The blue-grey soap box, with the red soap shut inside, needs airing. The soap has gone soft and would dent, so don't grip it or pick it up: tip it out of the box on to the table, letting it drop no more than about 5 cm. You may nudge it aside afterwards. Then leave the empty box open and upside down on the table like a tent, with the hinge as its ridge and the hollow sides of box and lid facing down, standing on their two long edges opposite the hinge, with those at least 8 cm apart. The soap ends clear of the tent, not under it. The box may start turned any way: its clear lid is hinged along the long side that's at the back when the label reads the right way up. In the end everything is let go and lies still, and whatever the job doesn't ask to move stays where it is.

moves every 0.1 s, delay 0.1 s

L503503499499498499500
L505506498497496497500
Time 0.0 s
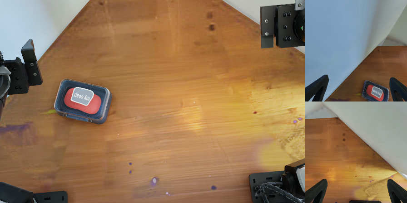C577 R558671329497589546600499508094 L431670318493555583600500509094

L511514496494491494500
L513521494490486492500
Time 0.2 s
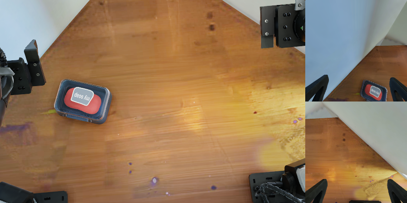C577 R558671329497589546600499508094 L433671318494556582600499508094

L514525492489481490500
L512524491488477489500
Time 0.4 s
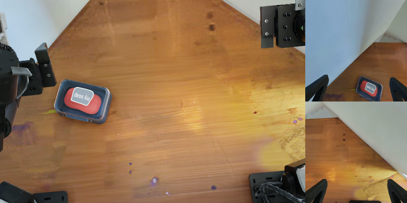C577 R558671329497589546600499508094 L439677317493563577599495513094

L509523490489475488500
L508521490490473488500
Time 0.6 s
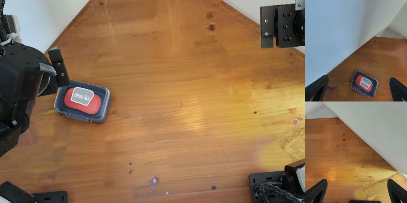C577 R558671329497589546600499508094 L442681317491568573598492520094

L507524489489473488500
L508525489489474489500
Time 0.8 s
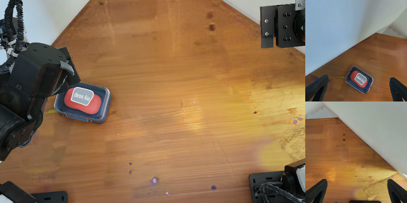C577 R558671329497589546600499508094 L446686315488575566593486533094

L507526490489474489500
L508526490488475489500
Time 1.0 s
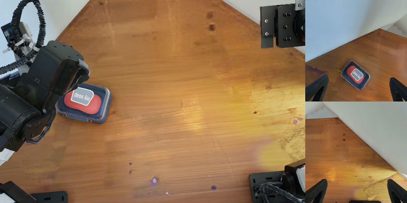C577 R558671329497589546600499508094 L447690315486578561589484542094

L509528490488476489500
L511529488487478488500
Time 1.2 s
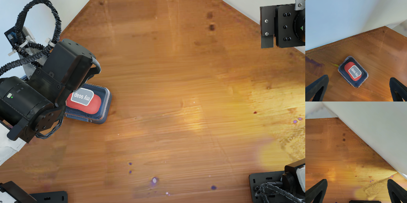C577 R558671329497589546600499508094 L449696314483583553581481555094

L511531488486478487500
L511533487485479487500
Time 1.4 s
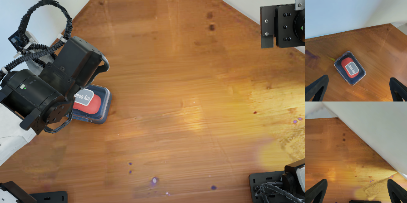C577 R558671329497589546600499508094 L451699314484586549576479562094

L509535487484479488500
L508537487484479488500
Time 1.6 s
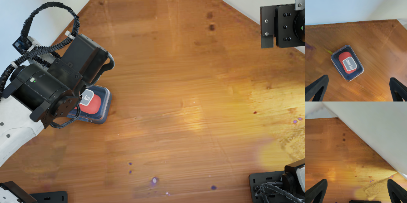C577 R558671329497589546600499508094 L454704313486590542569478569094

L506540488484479489500
L504542489483478489500
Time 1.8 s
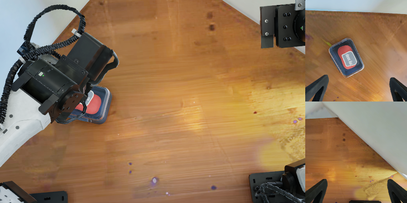C577 R558671329497589546600499508094 L456709312489593535561479576094

L504541492484479488500
L504537493486480489500
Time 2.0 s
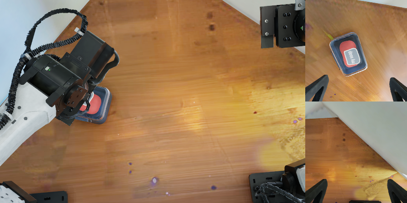C577 R558671329497589546600499508094 L456715310491596526552482583094

L503530494489484491500
L502525494490486492500
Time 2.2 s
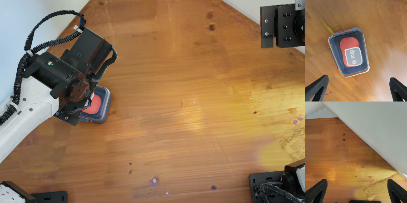C577 R558671329497589546600499508094 L457720310494598520543484589094

L501521495491488493500
L499520495491489495500
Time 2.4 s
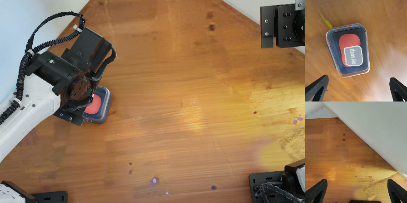C577 R558671329497589546600499508094 L458723310498598517538485591094

L498518494492491496500
L498517494492492497500
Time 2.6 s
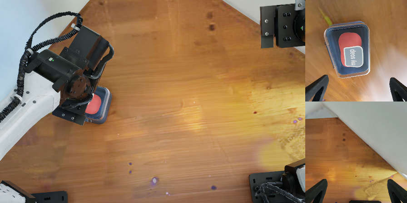C577 R558671329497589546600499508094 L459725310501599515533486593094

L497515493493493498500
L496515494493494499500
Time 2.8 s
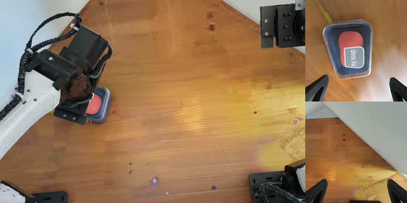C577 R558671329497589546600499508094 L459727311503599513530487595094

L495515493493494499500
L495515493493494499500
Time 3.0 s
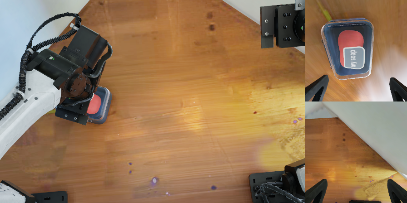C577 R558671329497589546600499508094 L459728311504599512528487595094

L495512493493495500500
L495510493494496500500
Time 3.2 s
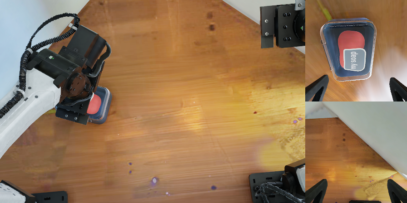C577 R558671329497589546600499508094 L459729311505599511527488596094

L495508493495497501500
L495507493495497501500
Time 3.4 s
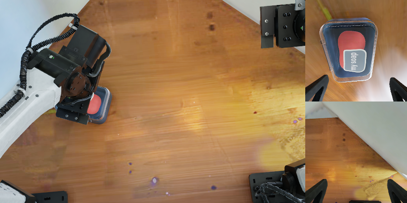C577 R558671329497589546600499508094 L459730311505599511526488596094

L494507492495497502500
L494507492495497502500
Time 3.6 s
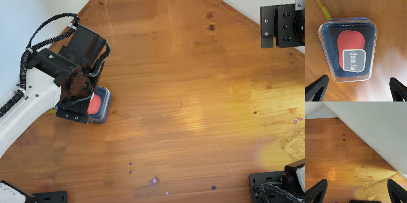C577 R558671329497589546600499508094 L459730311505599511525488596094

L494506493495498502500
L495505494496498502500
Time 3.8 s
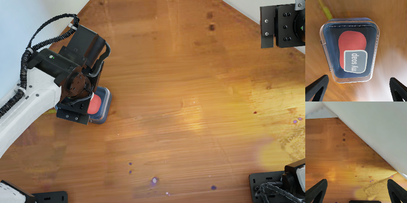C577 R558671329497589546600499508094 L459731310505599510524490596094

L496502494497499501500
L497501494
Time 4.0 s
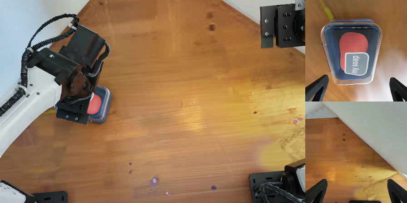C577 R558671329497589546600499508094 L458731310505600509523490597094

L497500495
L498499497
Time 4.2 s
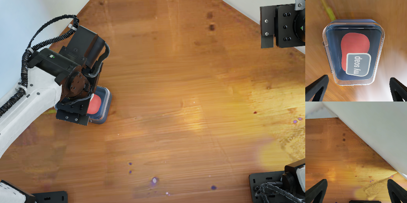C577 R558671329497589546600499508094 L458731309504600508523491597094

L498499498
hold
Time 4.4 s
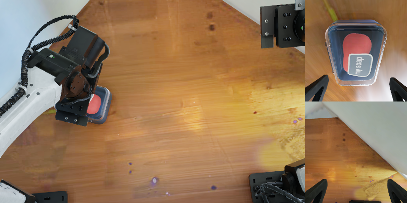C577 R558671329497589546600499508094 L458732309504600507523492597094

hold
hold
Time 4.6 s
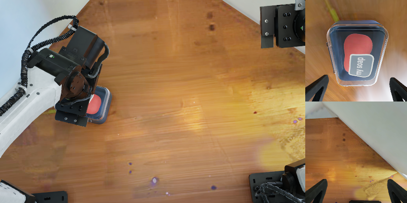C577 R558671329497589546600499508094 L458732309504600507523493597094

hold
L498503501499500501500
L496507502499499501500
L496507501
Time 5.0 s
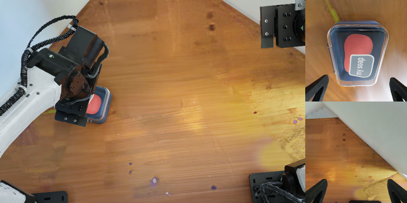C577 R558671329497589546600499508094 L457732309504600506523493597094

L497510501497499502500
L499511501497500502500
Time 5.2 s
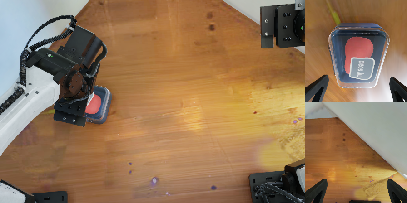C577 R558671329497589546600499508094 L456732309503600506522494597094

L500513501496500502500
L501511502497500502500
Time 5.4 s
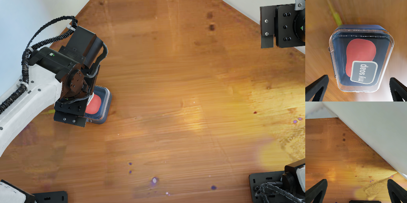C577 R558671329497589546600499508094 L456735308501600503521497598094

L502508503
L502507504499501501500
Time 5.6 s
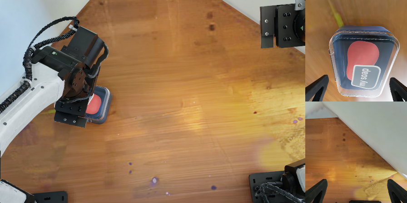C577 R558671329497589546600499508094 L456736308501600501521499598094

L503506504499501501500
L503505505
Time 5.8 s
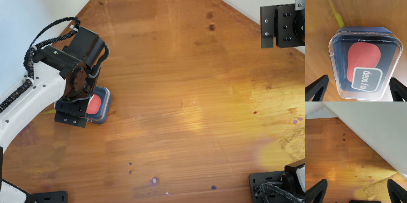C577 R558671329497589546600499508094 L456737308500600500521500598094

L503503505
L504500506
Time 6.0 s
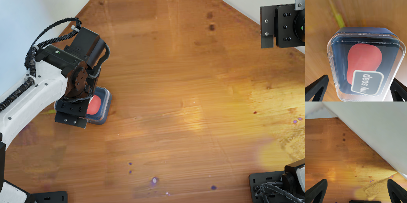C577 R558671329497589546600499508094 L455738307499600498521502598094

L504499506
L504499506
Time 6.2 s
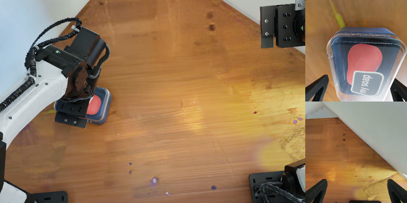C577 R558671329497589546600499508094 L455738307499600498521502598094

L504499506
L504499506
L503499505
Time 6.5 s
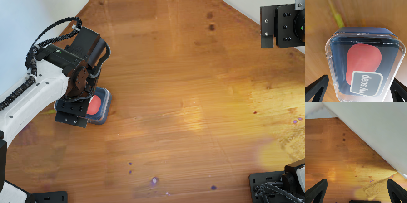C577 R558671329497589546600499508094 L456738308499600498521502598094

L502499503
L502500502
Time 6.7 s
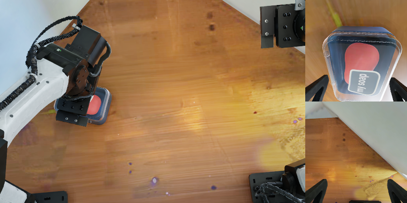C577 R558671329497589546600499508094 L456738308499600499521502598094

L502500502
L502500502
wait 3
L501500501501500499492
L501500501501500499492
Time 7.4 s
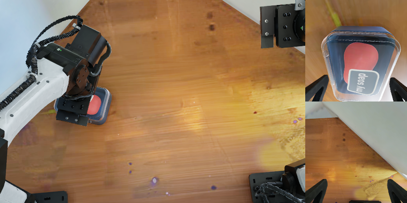C577 R558671329497589546600499508094 L456738309499600499521501598091

L500500501501500500484
L500500500500500500484
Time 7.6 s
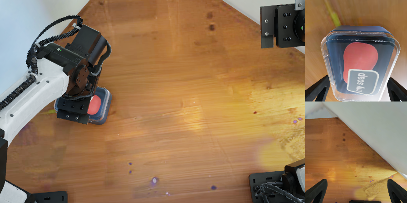C577 R558671329497589546600499508094 L456738309500600499521501598084

L500500500500500500485
L500500500500500500492
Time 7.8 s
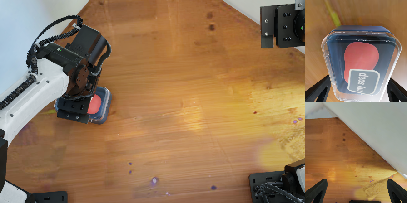C577 R558671329497589546600499508094 L456738309500600499521501598084

L500500500500500500492
L501497499500504500492
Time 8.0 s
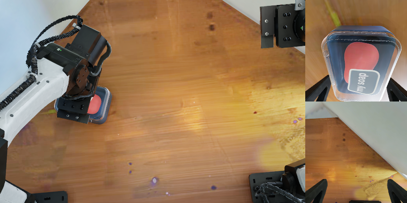C577 R558671329497589546600499508094 L456738309500600499521501598084

L501494499500508500490
L503492497500516500490
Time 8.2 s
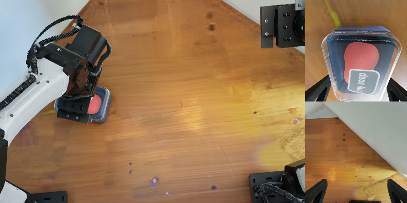C577 R558671329497589546600499508094 L456738309500600499523501597084

L503490496500522500490
L504488494500526500490
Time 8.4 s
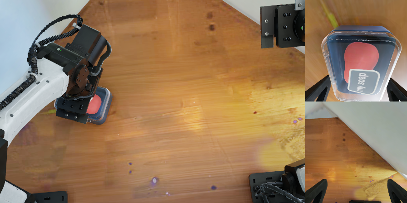C577 R558671329497589546600499508094 L457737309500600499531501595084

L505488492500529500490
L505487490500530500490
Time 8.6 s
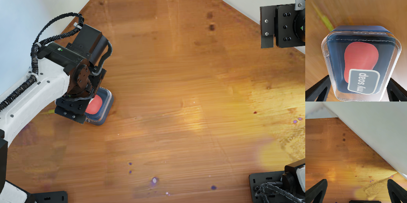C577 R558671329497589546600499508094 L457737309500600499540500592084

L504486490500530500490
L504485490500530500490
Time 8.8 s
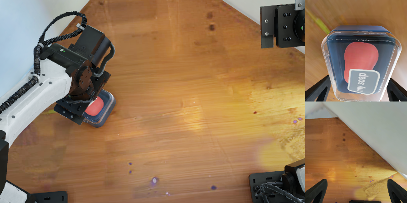C577 R558671329497589546600499508094 L458737308500600499555501584084

L503484490500530500490
L504483490500531500490
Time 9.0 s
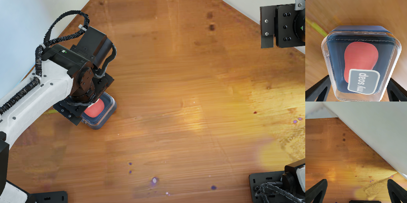C577 R558671329497589546600499508094 L459737308500600499563501578084

L504483489500531500490
L503484489500531500490
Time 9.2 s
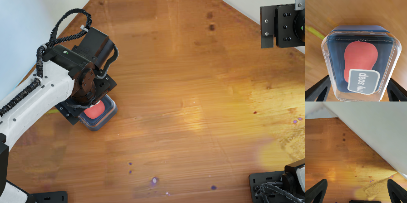C577 R558671329497589546600499508094 L460736307500600499576501565084

L503484489500530500490
L502484490500530500490
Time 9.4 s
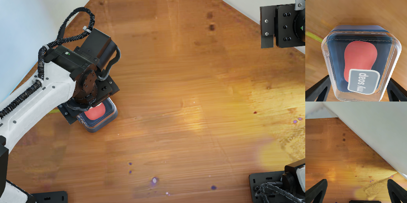C577 R558671329497589546600499508094 L461735307500600499582501557084

L503484490500531500490
L503484490500531500490
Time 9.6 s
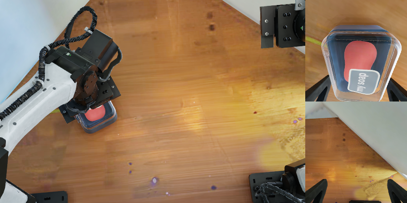C577 R558671329497589546600499508094 L461735306500600499591501542084

L503484490500531500490
L503484490500531500490
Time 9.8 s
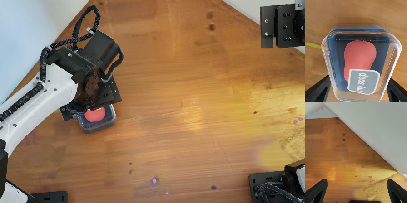C577 R558671329497589546600499508094 L462734305499600499596501529084

L503484490500531500490
L503484490500531500490
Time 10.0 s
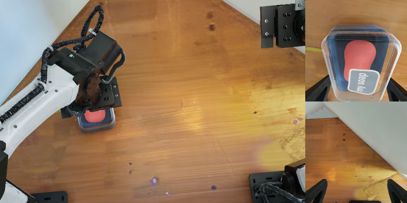C577 R558671329497589546600499508094 L463734305499600499598501518084

L503484490500531500490
L503484490500530500490
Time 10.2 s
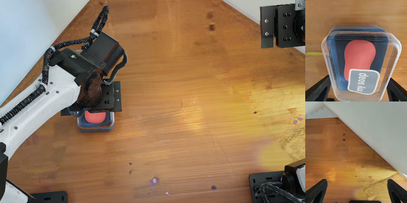C577 R558671329497589546600499508094 L463733304499600499600501504084

L502484490500530500490
L502484490500530500490
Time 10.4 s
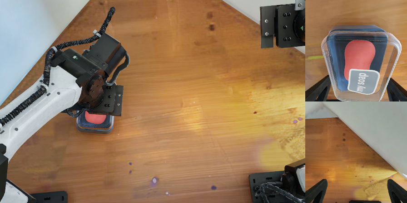C577 R558671329497589546600499508094 L464733304499600499600501490084

L502483490500531500490
L503482490500531500490
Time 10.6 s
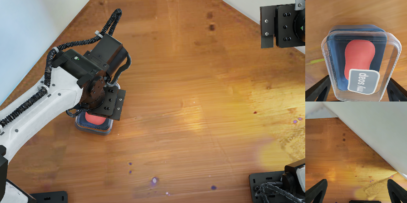C577 R558671329497589546600499508094 L465732303499600499597501477084

L503481490500531500490
L506475488500524500490
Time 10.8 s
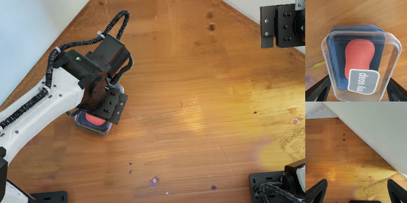C577 R558671329497589546600499508094 L466731303499600499592501460084

L508469485500517500490
L513469482500510500490
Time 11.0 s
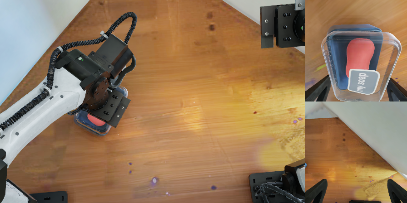C577 R558671329497589546600499508094 L468729302499600500587501451084

L513473480500506500490
L511479480
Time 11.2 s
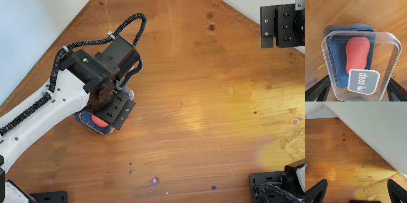C577 R558671329497589546600499508094 L472725300500600500584501446084

L504483485
L503485487
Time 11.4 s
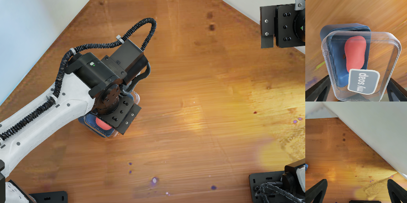C577 R558671329497589546600499508094 L474724299499600500583501444084

L503487487
L504487487
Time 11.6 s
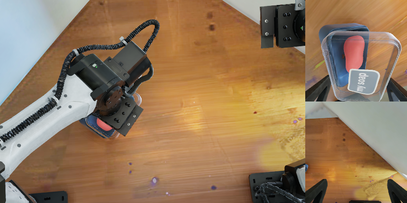C577 R558671329497589546600499508094 L474724298499600500583501445084

L504488487
L504489488
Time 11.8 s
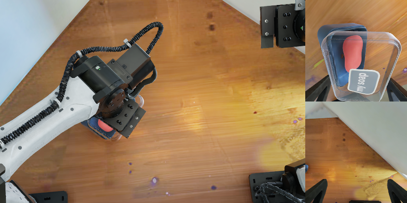C577 R558671329497589546600499508094 L475723297499600500583501444084

L502490489499497500490
L502489490499497500490
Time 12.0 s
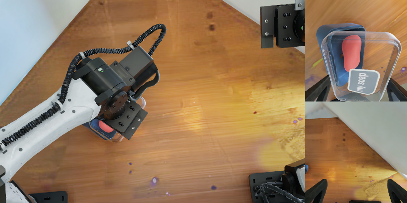C577 R558671329497589546600499508094 L476723296499600500583501444084

L502489491499497500490
L501489491
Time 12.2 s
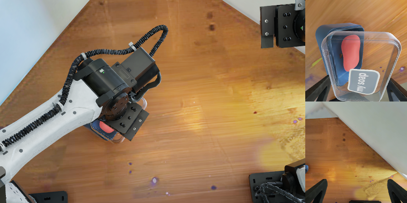C577 R558671329497589546600499508094 L477722296499600500583501445084

L500490493
L498492494
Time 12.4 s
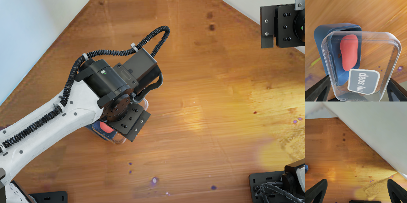C577 R558671329497589546600499508094 L478722295500600500583500445084

L498492494
L498492494
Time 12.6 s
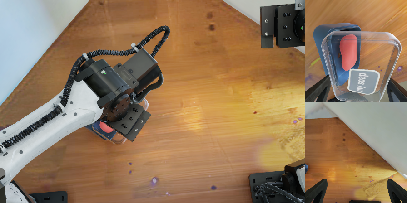C577 R558671329497589546600499508094 L478722295500600500584500445084

L498492494
L498493495
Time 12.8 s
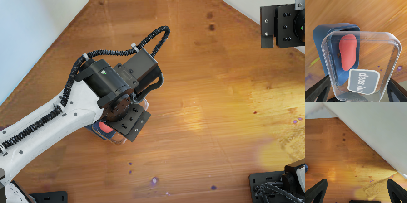C577 R558671329497589546600499508094 L478721295499600500584500446084

L497494496
L498495498
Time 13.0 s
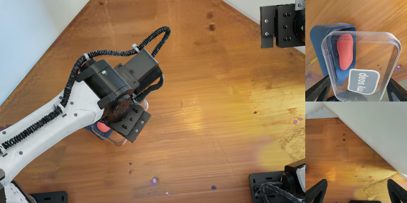C577 R558671329497589546600499508094 L478721294499600499584501446084

L499496498
L500497500
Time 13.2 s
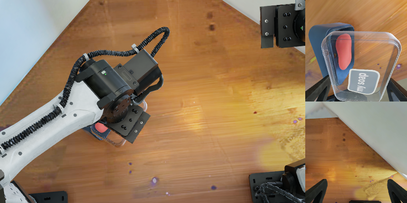C577 R558671329497589546600499508094 L477721294498600499585501447084

L501497501
L501499501
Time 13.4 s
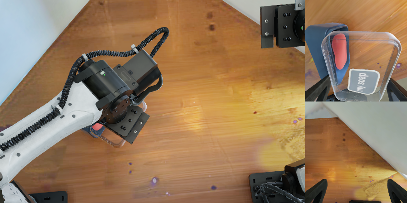C577 R558671329497589546600499508094 L477720293499600499585501447084

hold
hold
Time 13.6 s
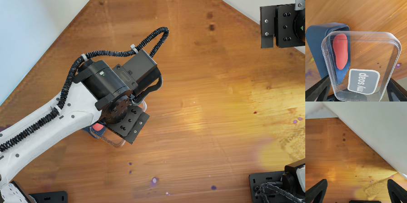C577 R558671329497589546600499508094 L477720293499600499585501447084

hold
hold
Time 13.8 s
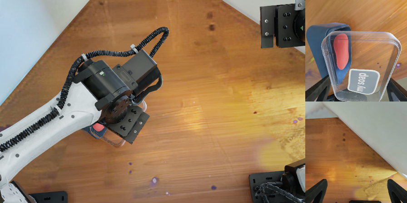C577 R558671329497589546600499508094 L477720293499600499585501447084

L503501500
L504503499
L509505495
L514508493
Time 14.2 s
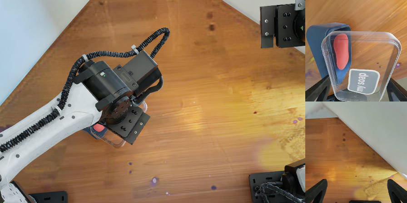C577 R558671329497589546600499508094 L478720293499600499584501446084

L520510489
L525513488
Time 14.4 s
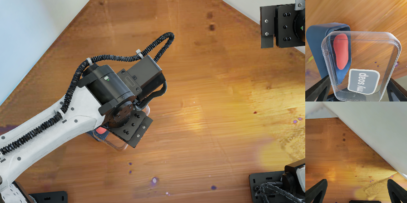C577 R558671329497589546600499508094 L480720290499600499583501445084

L529515487502498501490
L531518488502497503490
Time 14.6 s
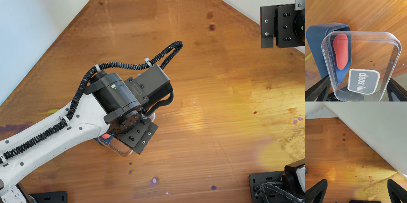C577 R558671329497589546600499508094 L483720287499600500583500444084

L531520490504497505490
L530522492505496507490
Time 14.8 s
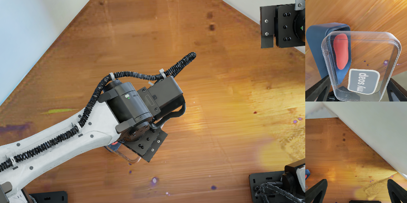C577 R558671329497589546600499508094 L489721283499600499583501444084

L526524493507496509490
L524526494508496510490
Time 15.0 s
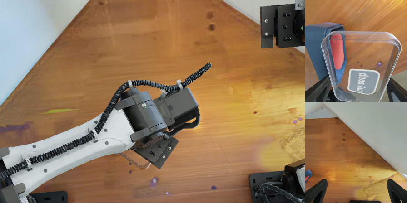C577 R558671329497589546600499508094 L494723281496600501582504444084

L520528495509496511490
L518529496509496512490
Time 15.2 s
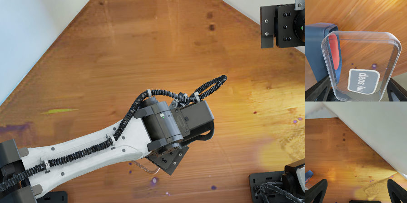C577 R558671329497589546600499508094 L497724279494600503582507444084

L511529500508496512490
L504529504508496512490
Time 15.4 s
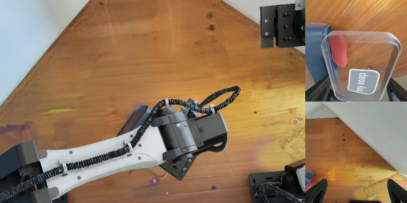C577 R558671329497589546600499508094 L501727277491599506582510444084

L487525513507497511490
L476521520506498510490
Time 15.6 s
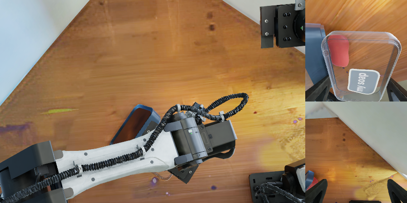C577 R558671329497589546600499508094 L503729277488599508583515446084

L464518527505498508490
L456517532504499507490
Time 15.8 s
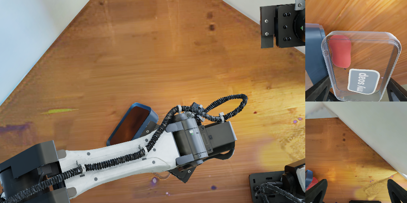C577 R558671329497589546600499508094 L501731277485599509583517446084

L461510532504500504490
L465505532504502502490
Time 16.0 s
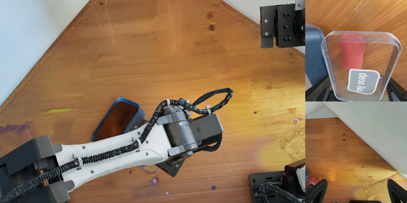C577 R558671329497589546600499508094 L492733282481598508584520449084

L465505531504503501490
L466508528503503503490
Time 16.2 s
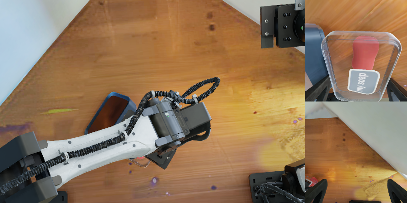C577 R558671329497589546600499508094 L488732285483598509584519449084

L462508530503503503490
L462508530503504503490
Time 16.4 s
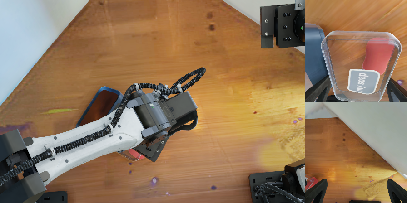C577 R558671329497589546600499508094 L483732289483598509585519450084

L464508527503504503490
L464508528503504504490
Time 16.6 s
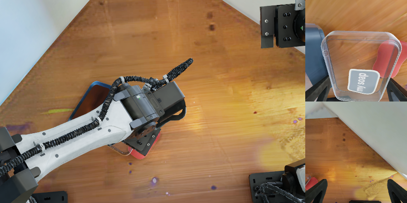C577 R558671329497589546600499508094 L479732291483598509585519450084

L468510526504505505490
L470511523504505506490
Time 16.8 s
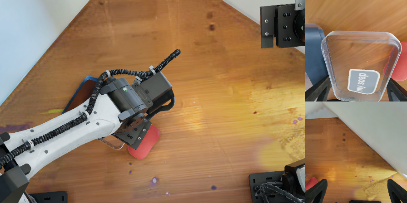C577 R558671329497589546600499508094 L473732295483598509585519450084

L473514520506504508490
L477515517507504510490
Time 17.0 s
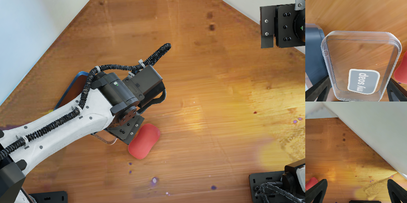C577 R558671329497589546600499508094 L471733297482598510584521450084

L479516516507503511490
L482514515507502510490
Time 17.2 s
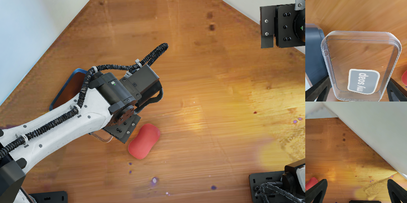C577 R558671329497589546600499508094 L469734298479597512583524449084

L483516513506501510490
L483518511506501511490
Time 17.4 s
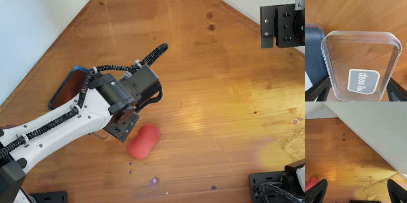C577 R558671329497589546600499508094 L468734300477596515582527449084

L483520510506501513490
L483522509506500513490
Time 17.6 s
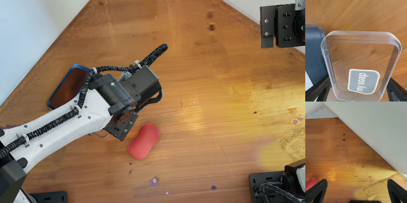C577 R558671329497589546600499508094 L467734301475595518581531450084

L484523508505500513490
L485522506505500513490
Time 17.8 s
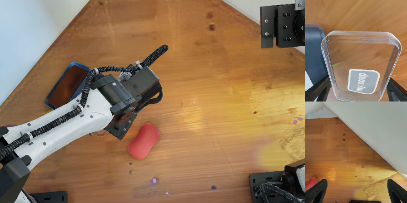C577 R558671329497589546600499508094 L466735302472594520580534450084

L488519504504500511490
L489517503503500509490
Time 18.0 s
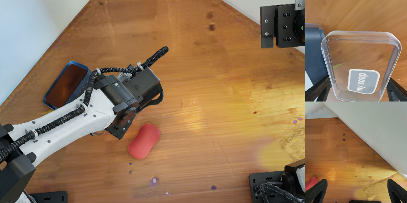C577 R558671329497589546600499508094 L465736302469593521578538451084

L489515503502499508490
L489515503502499507490
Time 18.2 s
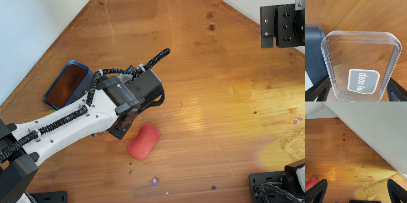C577 R558671329497589546600499508094 L465737302469592522578538451084

L489515502502499507490
L489515502502500507490
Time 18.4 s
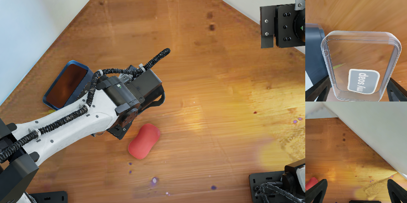C577 R558671329497589546600499508094 L465737303468592522578539451084

L490513501501500506490
L494507501501500504490
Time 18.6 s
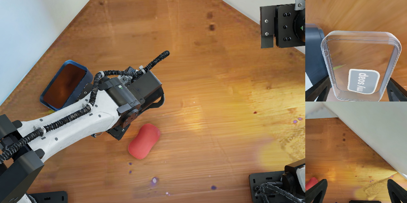C577 R558671329497589546600499508094 L463739303465591522577542451084

L498502502
hold
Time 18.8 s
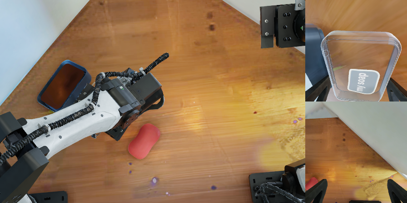C577 R558671329497589546600499508094 L462740303463590523576544452084

hold
hold
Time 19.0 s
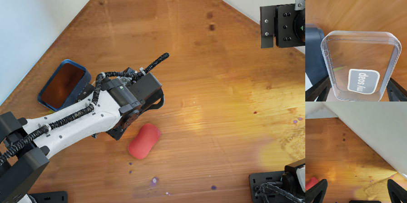C577 R558671329497589546600499508094 L462740303463590523576544452084

hold
L500500499499500500514
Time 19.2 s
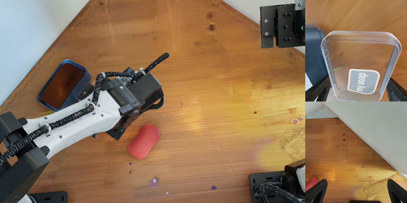C577 R558671329497589546600499508094 L462740303463590523576544452084

L500500499499500500511
L500500499499500500509
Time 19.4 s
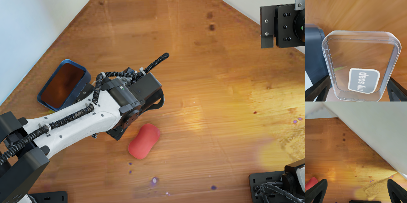C577 R558671329497589546600499508094 L462740303463590523576544452090

hold
hold
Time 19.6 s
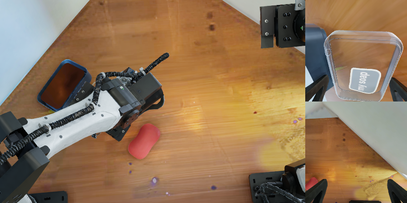C577 R558671329497589546600499508094 L462740303463590523576544452094

hold
L501496498
L503493498
L506481495
L509470493
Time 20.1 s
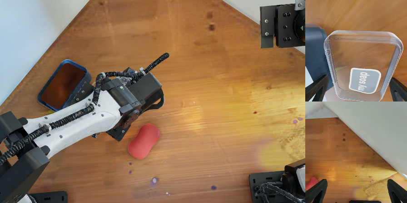C577 R558671329497589546600499508094 L462740303462590523576544452094

L510458492
L507451490
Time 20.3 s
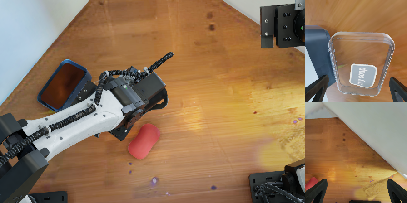C577 R558671329497589546600499508094 L465737303463590524575544452094

L502447489
L499445489
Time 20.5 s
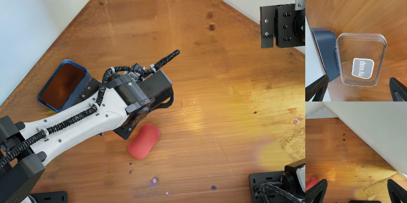C577 R558671329497589546600499508094 L467731303462589524575545451094

L496453489
L494462490
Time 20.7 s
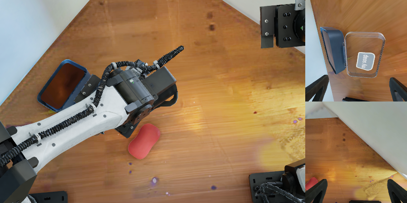C577 R558671329497589546600499508094 L468723303463589525576545452094

L492474489
L494481491
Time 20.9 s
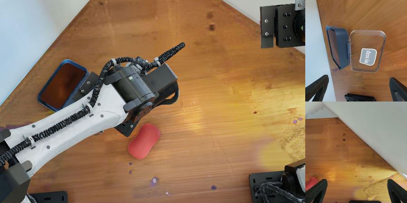C577 R558671329497589546600499508094 L468721303462589524575545452094

L496484492
L498485494
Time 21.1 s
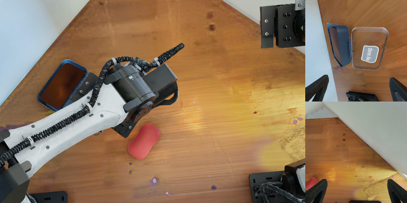C577 R558671329497589546600499508094 L467720302460589523574546451094

L499485494500500497500
L500485495501500497500
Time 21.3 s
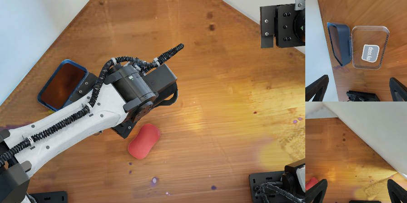C577 R558671329497589546600499508094 L466720302460589523574546451094

L500487495501500497500
L500492496
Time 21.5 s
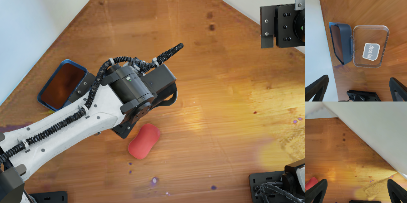C577 R558671329497589546600499508094 L467717301462589524575545452094

L500498497
hold
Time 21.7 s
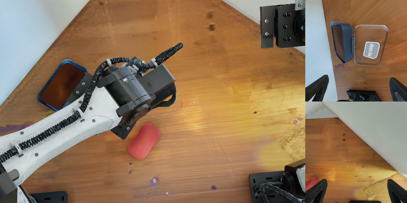C577 R558671329497589546600499508094 L466716301462589524575545452094

L501502500
L501502500
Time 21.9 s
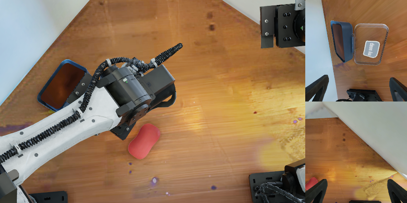C577 R558671329497589546600499508094 L466716300462590523576545452094

L501501501
hold
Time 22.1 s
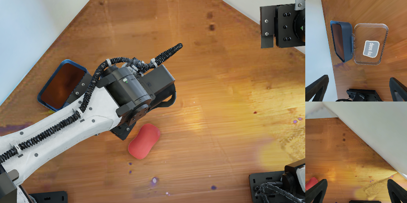C577 R558671329497589546600499508094 L466716300462590523576544452094

hold
hold
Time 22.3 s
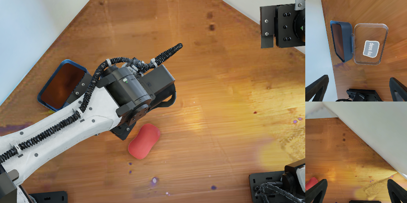C577 R558671329497589546600499508094 L466716300462590523576544452094

hold
hold
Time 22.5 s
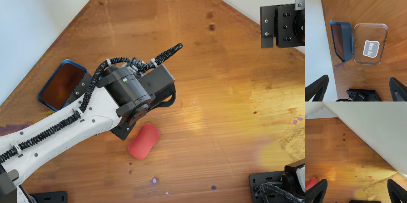C577 R558671329497589546600499508094 L466716300462590523576544452094

hold
hold
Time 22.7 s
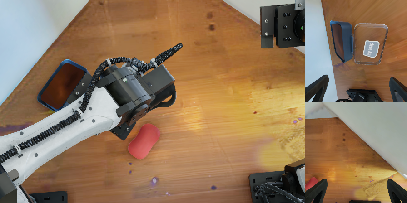C577 R558671329497589546600499508094 L466716300462590523576544452094

hold
hold
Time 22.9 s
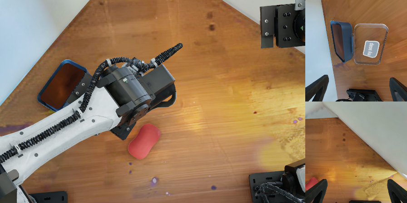C577 R558671329497589546600499508094 L466716300462590523576544452094

hold
hold
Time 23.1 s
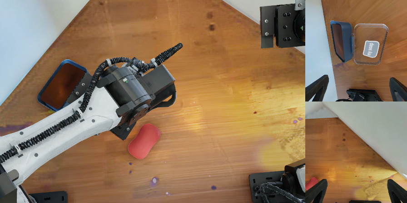C577 R558671329497589546600499508094 L466716300462590523576544452094

done
